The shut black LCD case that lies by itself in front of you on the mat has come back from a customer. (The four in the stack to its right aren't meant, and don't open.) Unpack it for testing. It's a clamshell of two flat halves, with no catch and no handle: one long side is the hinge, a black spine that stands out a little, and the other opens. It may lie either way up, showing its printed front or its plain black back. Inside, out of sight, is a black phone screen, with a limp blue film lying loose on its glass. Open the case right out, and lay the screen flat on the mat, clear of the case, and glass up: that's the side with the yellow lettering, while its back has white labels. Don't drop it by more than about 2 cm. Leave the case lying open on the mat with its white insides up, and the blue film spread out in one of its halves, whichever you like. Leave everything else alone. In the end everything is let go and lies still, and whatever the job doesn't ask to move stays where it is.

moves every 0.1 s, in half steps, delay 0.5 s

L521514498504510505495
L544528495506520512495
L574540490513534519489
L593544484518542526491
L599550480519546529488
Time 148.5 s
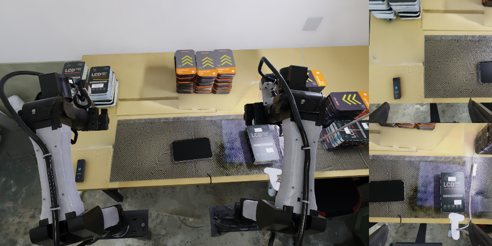C558 R561646348497588547600499507092 L425647344498588548600499505092

L596554481518546530492
L592558483518544533488
L591558484518544533491
L587556486520542534488
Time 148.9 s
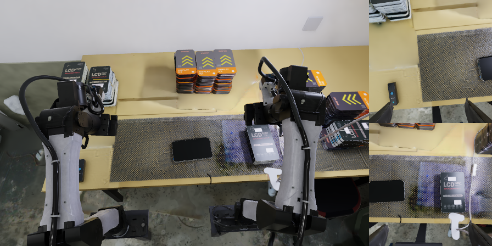C558 R561646348497588547600499507092 L437655343501586552599506488080

L585556488521542533492
L587556489522542534488
L587554489522542534491
L589556490522544534488
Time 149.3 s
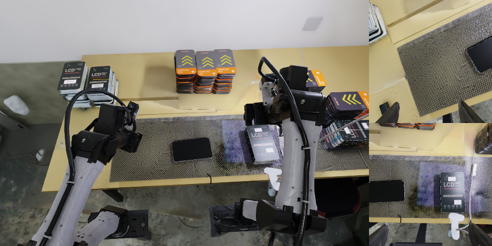C558 R561646348497588547600499507092 L458668340506581559587524458062

L589562490521544535492
L590564489520546537488
L593562488520546537491
L593562488521548535488
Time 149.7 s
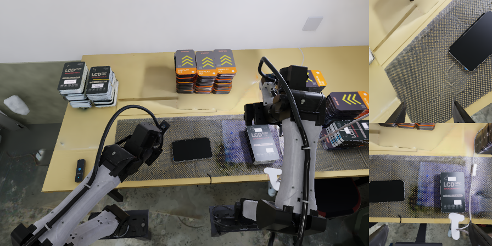C558 R561646348497588547600499507092 L474677338511576564571539441049

L594564487521548535491
L587572489518546536489
L580578492517544535493
L550584502513532527500
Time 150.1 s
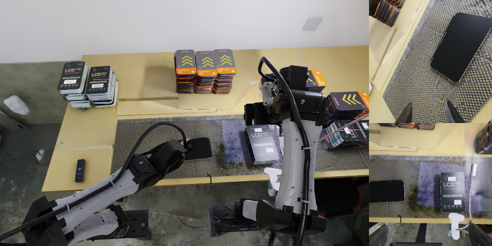C558 R561646348497588547600499507092 L491689336518571568546555430033

L525586506509522519500
L505570506505512514500
L498552506503508510500
L499526504501504506500
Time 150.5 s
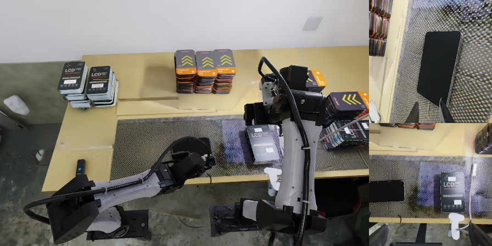C558 R561646348497588547600499507092 L508701335525568569519566428019

L500512503
L502504504
L502502504
L502500504
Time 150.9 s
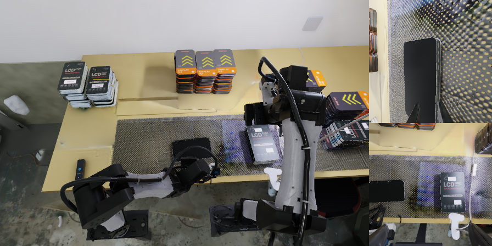C558 R561646348497588547600499507092 L511713335526567569508570429019

L502500504
L503500502
L504500501
L504498501
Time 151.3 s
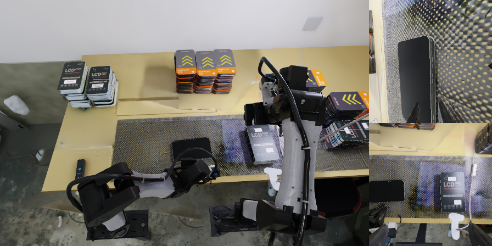C558 R561646348497588547600499507092 L511715335526568569506570429019

L504498501
L504498501
L504498501
L503498500
L501502506
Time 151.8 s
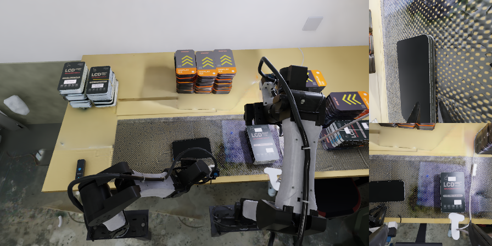C558 R561646348497588547600499507092 L511715336525568569506570429019

L499506509
L496512512
L494514508
L494516508
L494516508
L493514502
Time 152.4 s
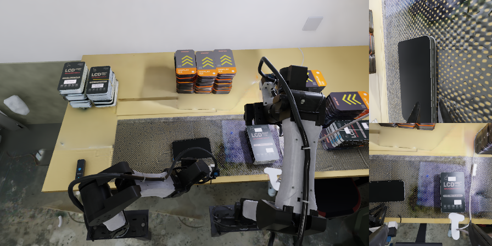C558 R561646348497588547600499507092 L511715337526567570507571430019

L494510498
L496508495
L495506496
L495508496
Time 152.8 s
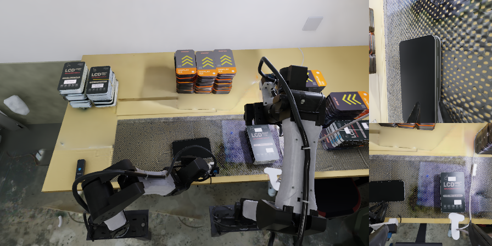C558 R561646348497588547600499507092 L511716339526567570508571430019

L495508496
L495506496
L495506496
L497504498
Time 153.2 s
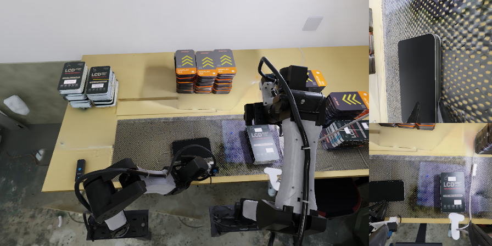C558 R561646348497588547600499507092 L511717339526567570507571430019

L497502498
hold
hold
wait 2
L499502504
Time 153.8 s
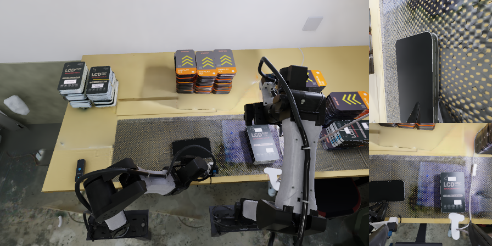C558 R561646348497588547600499507092 L510718339526567569506570429019

L499506509
L499506512
L499506512
L501502508
L501502508
L500498510
L499494514
L501484516
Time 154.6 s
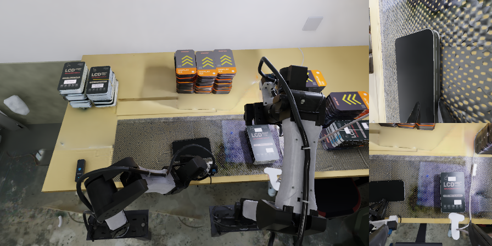C558 R561646348497588547600499507092 L510718340526567569506570429019

L500474517
L500460520508498499500
L501448523517496497500
L500438527524496498500
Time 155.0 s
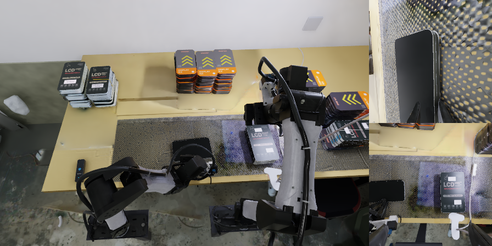C558 R561646348497588547600499507092 L510718340526568569506570429019

L500430530531496498500
L500432534533496499500
L492444534528496503500
L489458529518496503500
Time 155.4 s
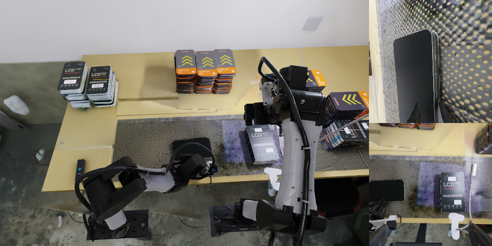C558 R561646348497588547600499507092 L510718341526569568504569428019

L488464526510496503500
L493466527506496499500
L498464526504496495500
L505460524505498494500
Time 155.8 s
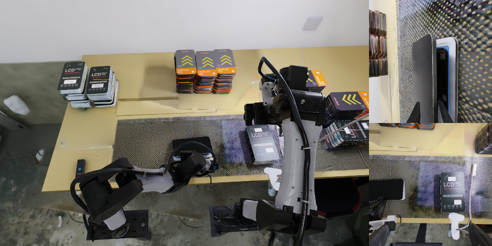C558 R561646348497588547600499507092 L511711345527559576504578437019

L516456519506500492500
L518456516507500490500
L519458514507500490500
L518458513507500490500
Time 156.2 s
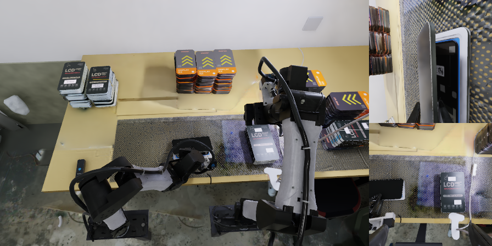C558 R561646348497588547600499507092 L507711347523560576502578437019

L518458513507500490500
L515464511506500492500
L508480506
L503494502
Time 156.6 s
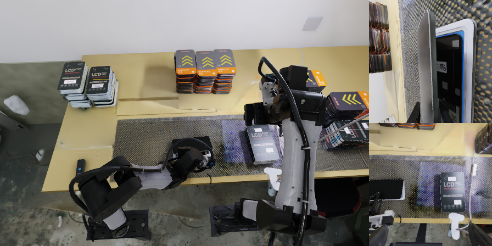C558 R561646348497588547600499507092 L507711348523561576502578437019

hold
hold
L499490509480500497500
L497478518461500496500
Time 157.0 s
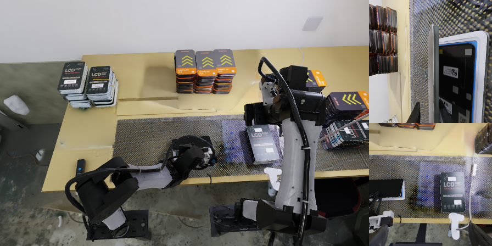C558 R561646348497588547600499507092 L509706350525557578506580440019

L506458536450502481507
L519450546449506468507
L515464543444510464500
L513482537439514465500
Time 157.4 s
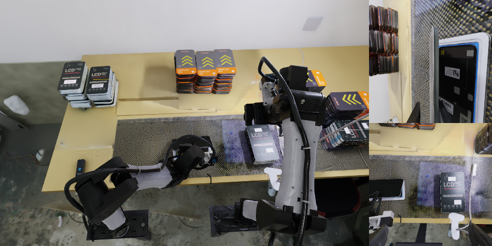C558 R561646348497588547600499507092 L508707350523562575503577436019

L511504535433516466500
L510516537430516467500
L512520538433516463500
L513520539435514463500
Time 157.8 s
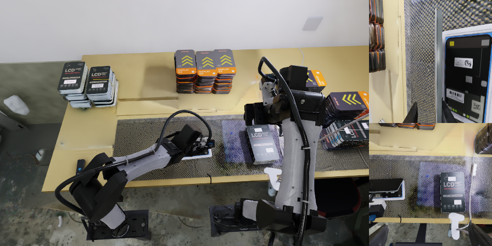C558 R561646348497588547600499507092 L504697360528579554511554416025

L512524538447514464500
L512528541460512466500
L510534534468510466500
L506540529468508469500
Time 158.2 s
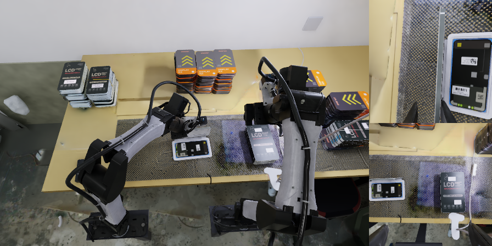C558 R561646348497588547600499507092 L500696369540589523516518403025

L504546522467506471500
L502550521468504472500
L504556518468504472500
L509562519467502471500
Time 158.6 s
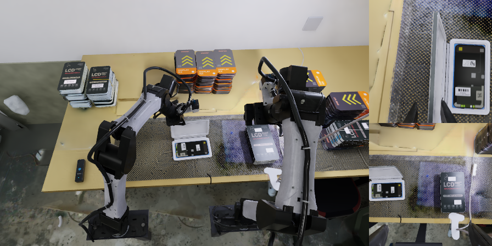C558 R561646348497588547600499507092 L499698377553585504515495401025

L511566515472502477506
L512568511477502484506
L512566507481504489505
L514564505483504490500
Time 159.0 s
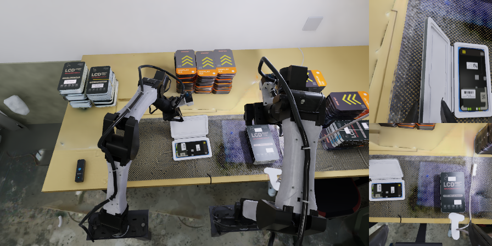C558 R561646348497588547600499507092 L497702382561579494515481403025

L510560503486504492500
L507556500488502493500
L507544498489502495500
L507536498491502496500
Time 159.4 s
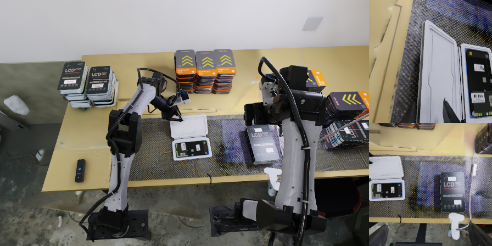C558 R561646348497588547600499507092 L496709386567573487513471405031

L506530502491502496500
L504528508491502496500
L502516504491500496500
L503504500492500497500
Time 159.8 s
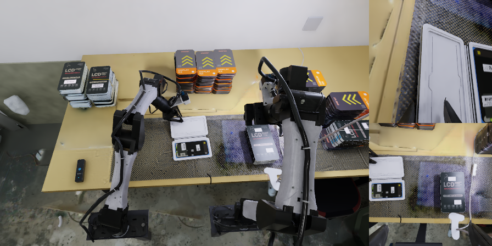C558 R561646348497588547600499507092 L497714388568572485512468406032

L505480486494502498500
L510462480496502502500
L519476440504504518514
L528478411517508535514
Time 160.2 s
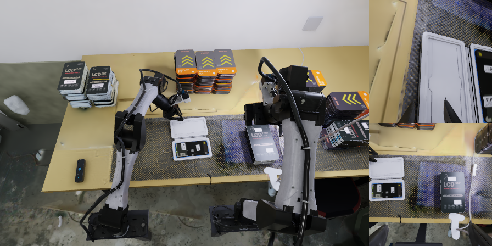C558 R561646348497588547600499507092 L497712390568572484512468406032

L535484374522510548518
L537500364522508555512
L526528363518504560518
L512546368517500565513
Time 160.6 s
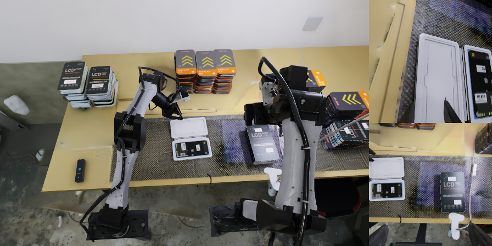C558 R561646348497588547600499507092 L497709386565575485513469406042

L502558392516498559512
L495564415515496551507
L484562454511492535500
L480556476505492524500
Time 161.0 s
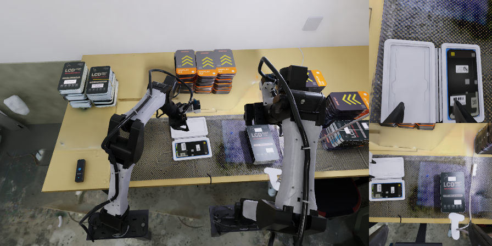C558 R561646348497588547600499507092 L505705365544589493509488401066

L481536489502492514500
L488524489500496510500
L491522486497498508500
L493520485498498506500
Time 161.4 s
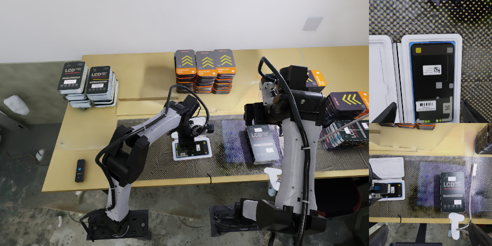C558 R561646348497588547600499507092 L508712353526597500508497400075

L495520484498498506500
L495520484498498506500
L496514485
L499508492
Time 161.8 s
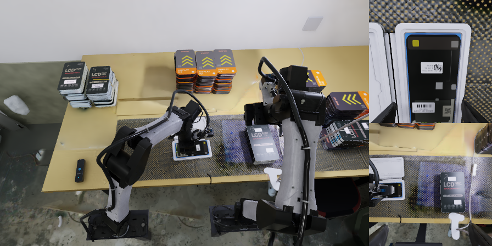C558 R561646348497588547600499507092 L506714354522597502511500401075

L500504497
hold
hold
hold
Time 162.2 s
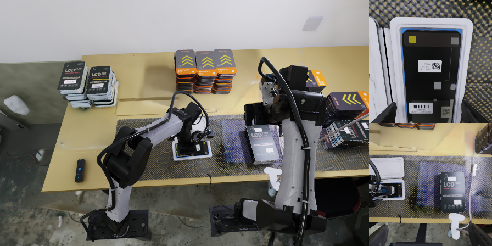C558 R561646348497588547600499507092 L506716352520598502512499401075

L503506500498502499500
L506512502498502496500
L507518500
L507522498495504496500
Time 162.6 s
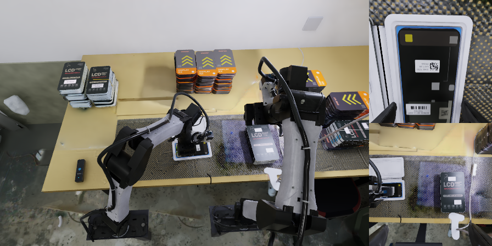C558 R561646348497588547600499507092 L505716352520598502512500401075

L505526494494504498500
L505530494494504498500
L501534491493504500500
L500532490490504500500
L500528490490504500500
L501528491490504500500
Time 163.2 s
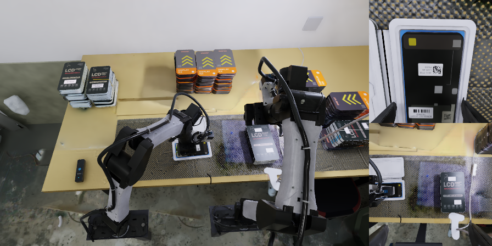C558 R561646348497588547600499507092 L506717353521598505512502401075

L501526491490504500500
L501526491492504501500
L501526491492504501500
L500520493493502500500
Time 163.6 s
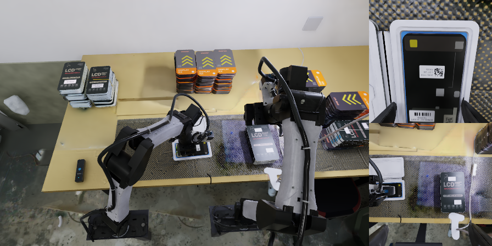C558 R561646348497588547600499507092 L507718353522598505512502401075

L501510496
hold
hold
hold
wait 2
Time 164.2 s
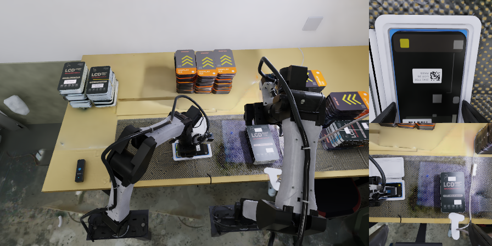C558 R561646348497588547600499507092 L507721352521598501511499401075

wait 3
L500500500500500500495
L500498500500500500495
L500498500500500500493
L500496500500500500493
L498472499500500500495
L498448499500500500495
L500426503502500501506
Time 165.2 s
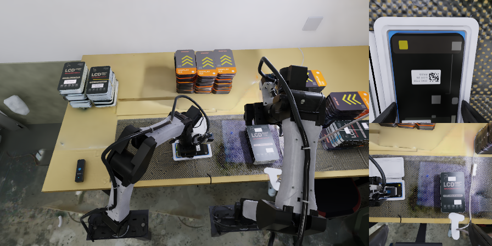C558 R561646348497588547600499507092 L507721352522598501511498401071

L507406515508500499500
L512416524514500495500
L511432525516500492500
L506444522515500493500
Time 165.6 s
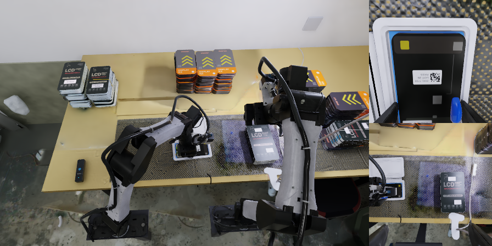C558 R561646348497588547600499507092 L506720350521598498511495401071

L506448519515500493500
L507448518515500493500
L507448518515500493500
L505454516514500495500
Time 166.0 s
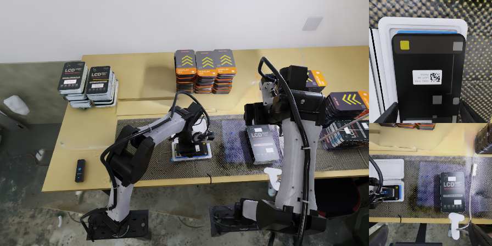C558 R561646348497588547600499507092 L506715350519598494511492401071

L503470512508500499500
L498492506
L495504504
L493506502
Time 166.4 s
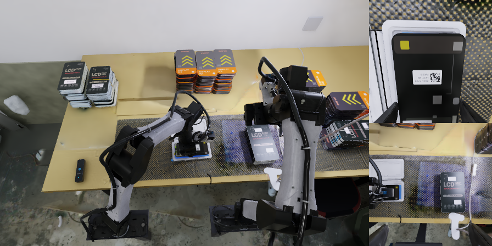C558 R561646348497588547600499507092 L507712350521598497510494401071

L496506502
L497506500
L498504499
L500504500
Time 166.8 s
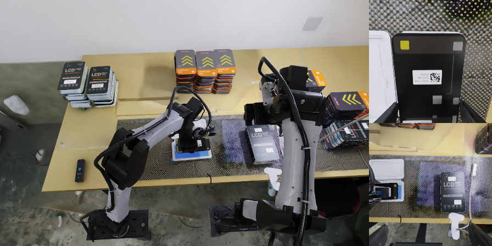C558 R561646348497588547600499507092 L508708352523597500510498401071

L500504500
L500504500
L500504500
L500504500
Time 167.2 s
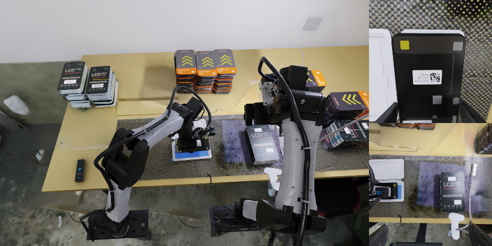C558 R561646348497588547600499507092 L507708352522598501510499401071

L500504500
L501504498
L501504498
L496498499491492491500
L490492500486484482500
L485482497475472470500
L481472491466464458500
L482464484461458452500
L485454479460456446500
R483510503498498513500 L493446480461456445500
R468518504496496526500 L494444478460458443500
R440534508490494547500 L494444478458458442500
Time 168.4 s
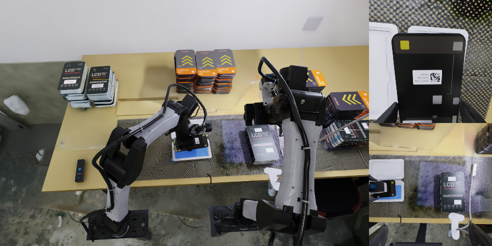C558 R561646348497588547600499507092 L504707354530595496521489403071

R420542511488492563500 L494444478459458441500
R408546514487492575500 L493442480459458441500
R402544513487492579500 L491438479458458442500
R399538510487492582500 L491436479456458441500
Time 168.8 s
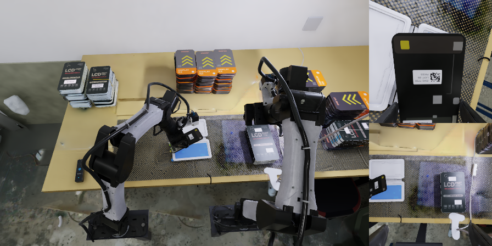C558 R560647348494588546600502508092 L499703354553584490538466414071

R397536509486492584500 L488436479455458440500
R398532507486492584500 L488438476454460441500
R398528505483492584500 L486442475452462443500
R396526501482490586500 L487446473450464446500
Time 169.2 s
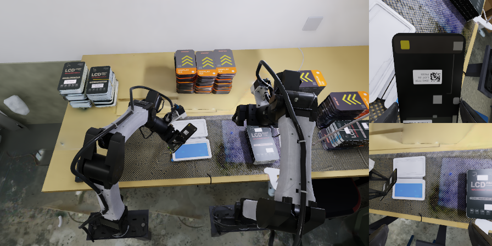C558 R547656350463584539593536510092 L494697355576564494545440434071

R395524498479488586500 L484452471446468448500
R396524493476488587500 L484460468442470450500
R401522490474488587500 L482468467441472452500
R401522483468486585500 L482478464435476453500
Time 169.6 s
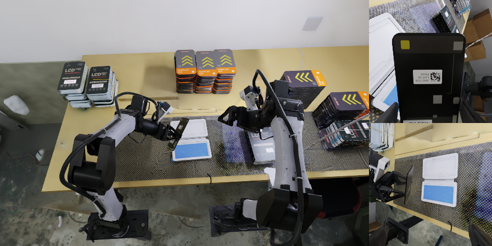C558 R536664353437570535576564510092 L491692356589545505541424450071

R402528475456484584500 L480486463430478454500
R401538470443480572500 L479494465427478457500
R402556468424480561500 L480504470425478457500
R405562478423484541500 L483516480430482467500
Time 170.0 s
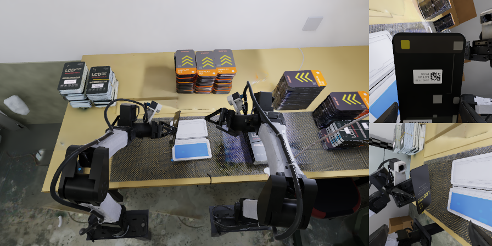C558 R521671358414540532547587516092 L489685358595522520529412462071

R414564492425492522500 L484526491436484473500
R440540508449500510500 L488522496454488481500
R458520517476506505500 L491518496468490489500
R479506519490508503500 L494518495476492495500
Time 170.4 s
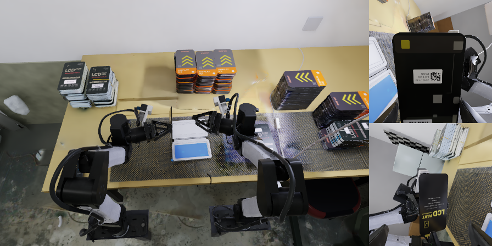C558 R504672359403503524510595530092 L486678355596503529511404475071

R489496519497506500500 L494514495485494497500
R495492516 L493512492491496499500
R495490514 L494510491494496498500
R496490509 L495508494
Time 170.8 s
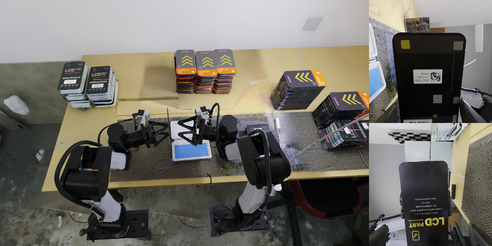C558 R492681355401501517501600499092 L485680354594500533501400497071

R496490509 L498504496
R497492508
R496494505
R499498502
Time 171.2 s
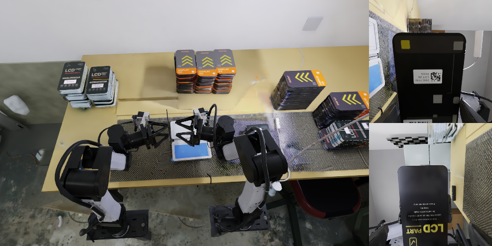C558 R491682357402502519501600496092 L484681354594501535500400502071

hold
hold
hold
R493500500
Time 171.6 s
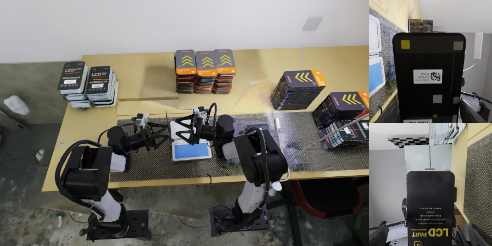C558 R491681358402501519501600497092 L484682353593501536500400503071

R486500502
R475502504
R472506507
R478510506
R482510507
R485508507
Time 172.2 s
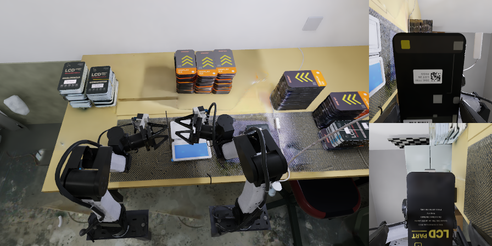C558 R490681358402501519501600498092 L484682353593501536500400503071

R482508507
R484510505
R485510507
R486510505
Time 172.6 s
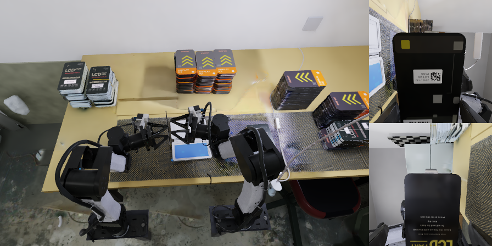C558 R486681358402501518501600499092 L484682353593501536500400503071

R491508506
R495508504
R498508503
R499510502
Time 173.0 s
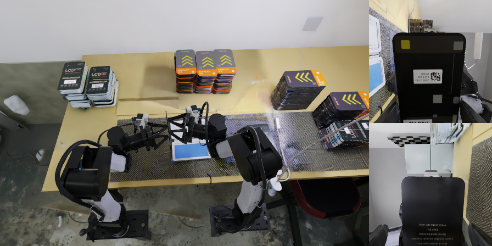C558 R483681359402501519501600499092 L484682353593501536500400503071

R499510502497500498495
R500508503500500497495
R499502502501500498493
R499500502503500500493
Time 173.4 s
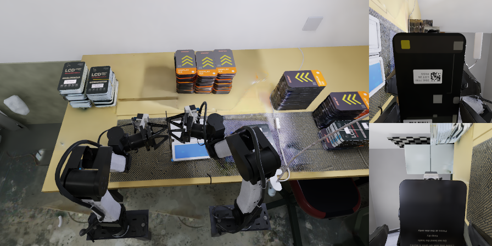C558 R482681359402501519501600499092 L484682353593501536500400503071

R500500500500500500493
R500500500500500500493
R500498500500500500493
R500500500500500500493
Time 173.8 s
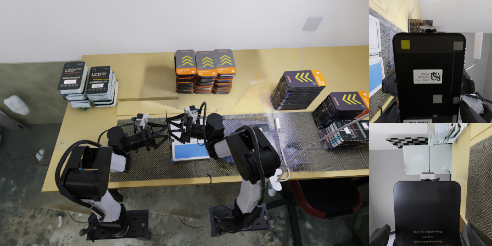C558 R482682359402502519502600498085 L484682353593501536500400503071

R500500500500500500493
R500500500500500500493
R500500500500500500495
R500500500500500500495
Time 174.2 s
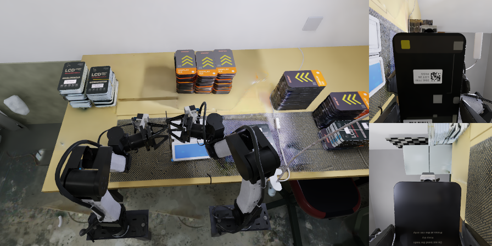C558 R482682359402502519502600498074 L484682353593501536500400503071

R500500500500500500506 L499500502500500500517
L497498500500500500517
L479500495500500500511
L462500487
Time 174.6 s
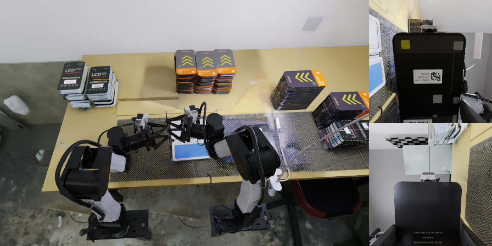C558 R482682359402502519502600498071 L484682353593501536500400503071

L438498477499502502500
L426494466500506503500
R516504502501500488500 L420476457504508518500
R531510505503500480500 L424462452510512534500
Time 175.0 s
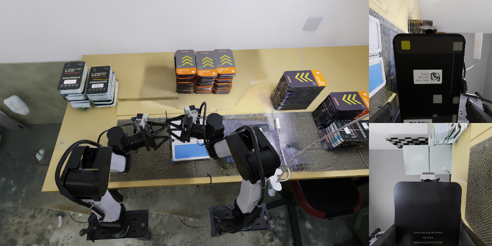C558 R482682359402502519502600498071 L482682354593501537500400503087

R555498506516500467500 L435414463556518556500
R572478513533498462500 L432398485579520572500
R579472513543492457500 L427404479570518581500
R577472517550486455500 L421404479569518592500
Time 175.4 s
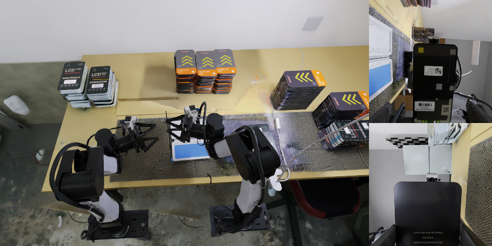C558 R482687359402509519507599490071 L468689350591512541498405532087

R577480519551486453500 L420410484567520598500
R578486525551486451500 L424428492566520600500
R580494529548488448500 L430454494544516589500
R582498530543490445500 L435462487524508579500
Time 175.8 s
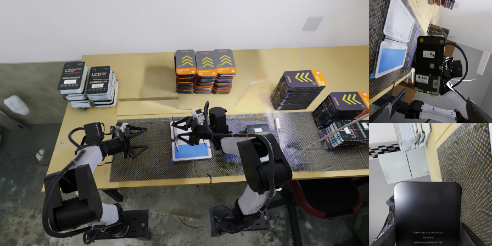C558 R493692360407533519529594481071 L461683346590523538511406531087

R586502531538492444500 L445468490517504562500
R590506529532494442500 L457470491512500548500
R593508528528494441500 L475476494508500530500
R593510526525496442500 L486480495505500516500
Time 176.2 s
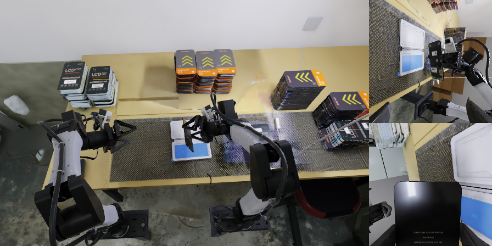C558 R505694360418555517554584492071 L449670344576551540553415508087

R594512527524498440500 L495480496506500509500
R597514523519498440500 L500476497506500505500
R600512523516500440500 L501476498508500503500
R601512521515500439500 L501474498508500503500
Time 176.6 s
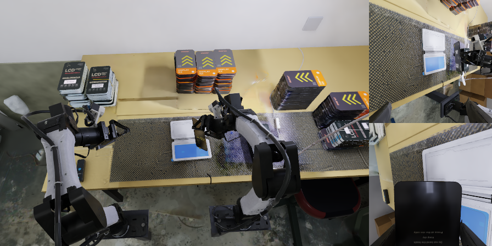C558 R519697363439577521579561504071 L442668342561568541574432503087

R600522519515502439500 L503478500506500502500
R601530517512502439500 L503484500
R583554511508504451500 L503494500
R566582498502504464500
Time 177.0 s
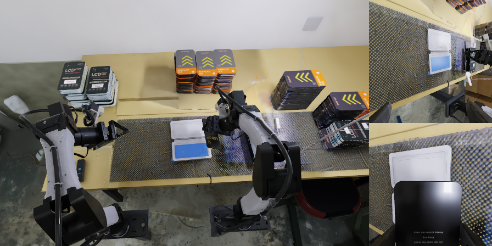C558 R532701366464590526593534510071 L441668342559569541575434503087

R543602485494504478500
R530602480492504487500
R520576480494504495500
R515556479494504498500
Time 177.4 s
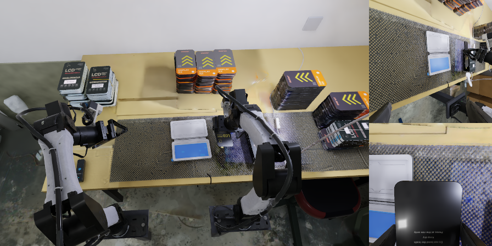C558 R543703370486593535599510512071 L441666342558569543576435501087

R512536484496504499500
R511530485496504499500
R511524485496504499500
R510520483494504501500
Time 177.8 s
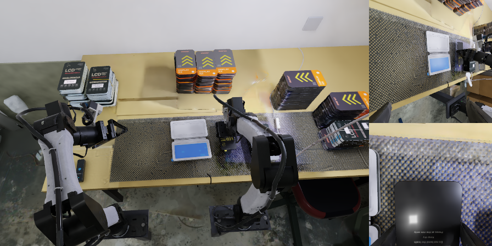C558 R547717371495594534599501512071 L441666342558569543576435501087

R509516484494504501500
R509516484496504499500
R509516484496504499500
R509514484496504502500
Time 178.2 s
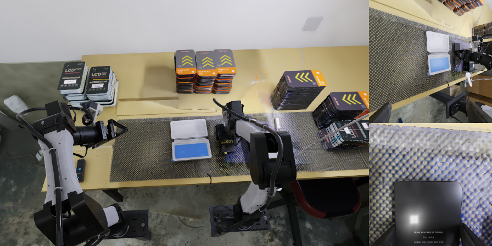C558 R547720370496594534599500512071 L441666342558569543576435501087

R507512488
R506508492
R506508492
R506508492
R506508492
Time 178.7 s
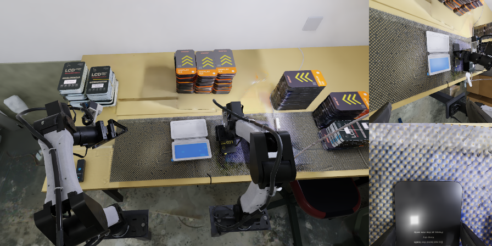C558 R547721370496594533599500512071 L441666342558569543576435502087

R506508492
R506508492
R506508492
R506508492
R506508492
R506508492
R506506492497504500518
R506506492497504500518
R509496491497504498510
R514484491498504496500
R514458491498504496500
R513432492500504497500
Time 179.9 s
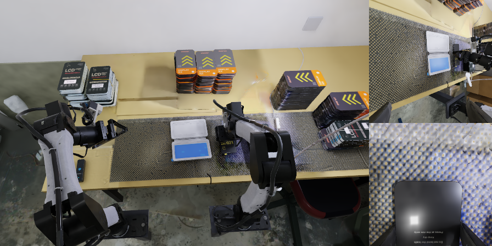C558 R547721370495594534599501512077 L441666342558569543576435502087

R508396499507504498500
R505368506516502499500
R504352501517502500500
R504352495516502502500
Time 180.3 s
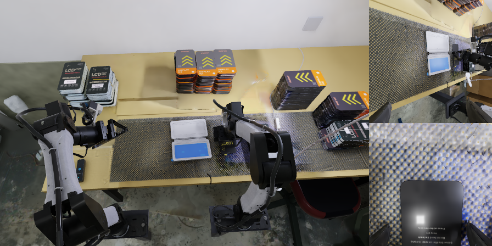C558 R547721367495595530599502512087 L441666342558569543576435501087

R504380498514502501505
R502404504514502501505
R501440506512502501500
R500458507512502501500
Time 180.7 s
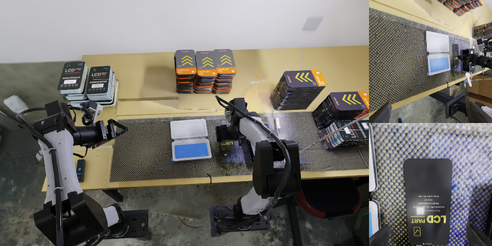C558 R549707362496596526599501511087 L441666342558569543576435501087

R501468508510502500500
R501468508509502501500
R501470508509502501500
R500470507509502501500
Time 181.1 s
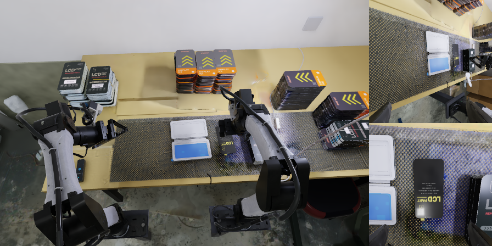C558 R549694360496596528599501511091 L441666342558569543576435501087

R500472507509500501500
R499482504
R499492502
hold
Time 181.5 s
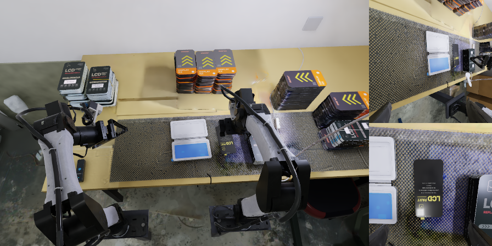C558 R549693360496596529599500511091 L441666342558569543576435501087

hold
hold
hold
hold
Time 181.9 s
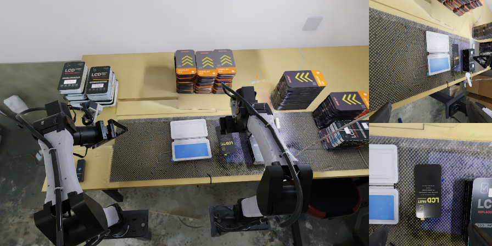C558 R549690361496594533599500511091 L441666342558569543576435501087

hold
hold
hold
hold
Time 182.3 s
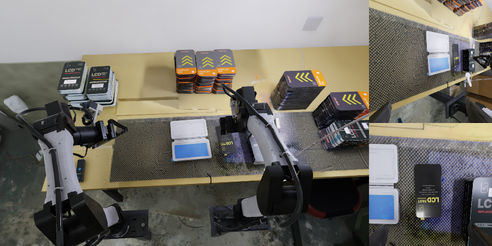C558 R549690361496594533599500511091 L441666342558569543576435501087

hold
hold
hold
hold
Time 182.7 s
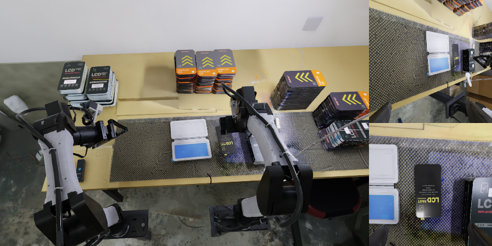C558 R549690361496594533599500511091 L441666342558569543576435501087

hold
hold
hold
hold
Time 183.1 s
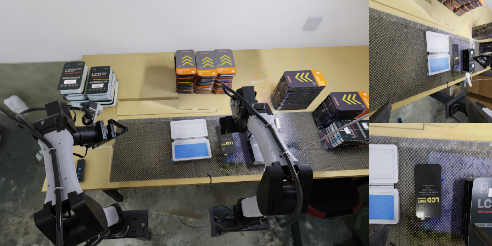C558 R549690361496594533599500511091 L441666342558569543576435501087

done
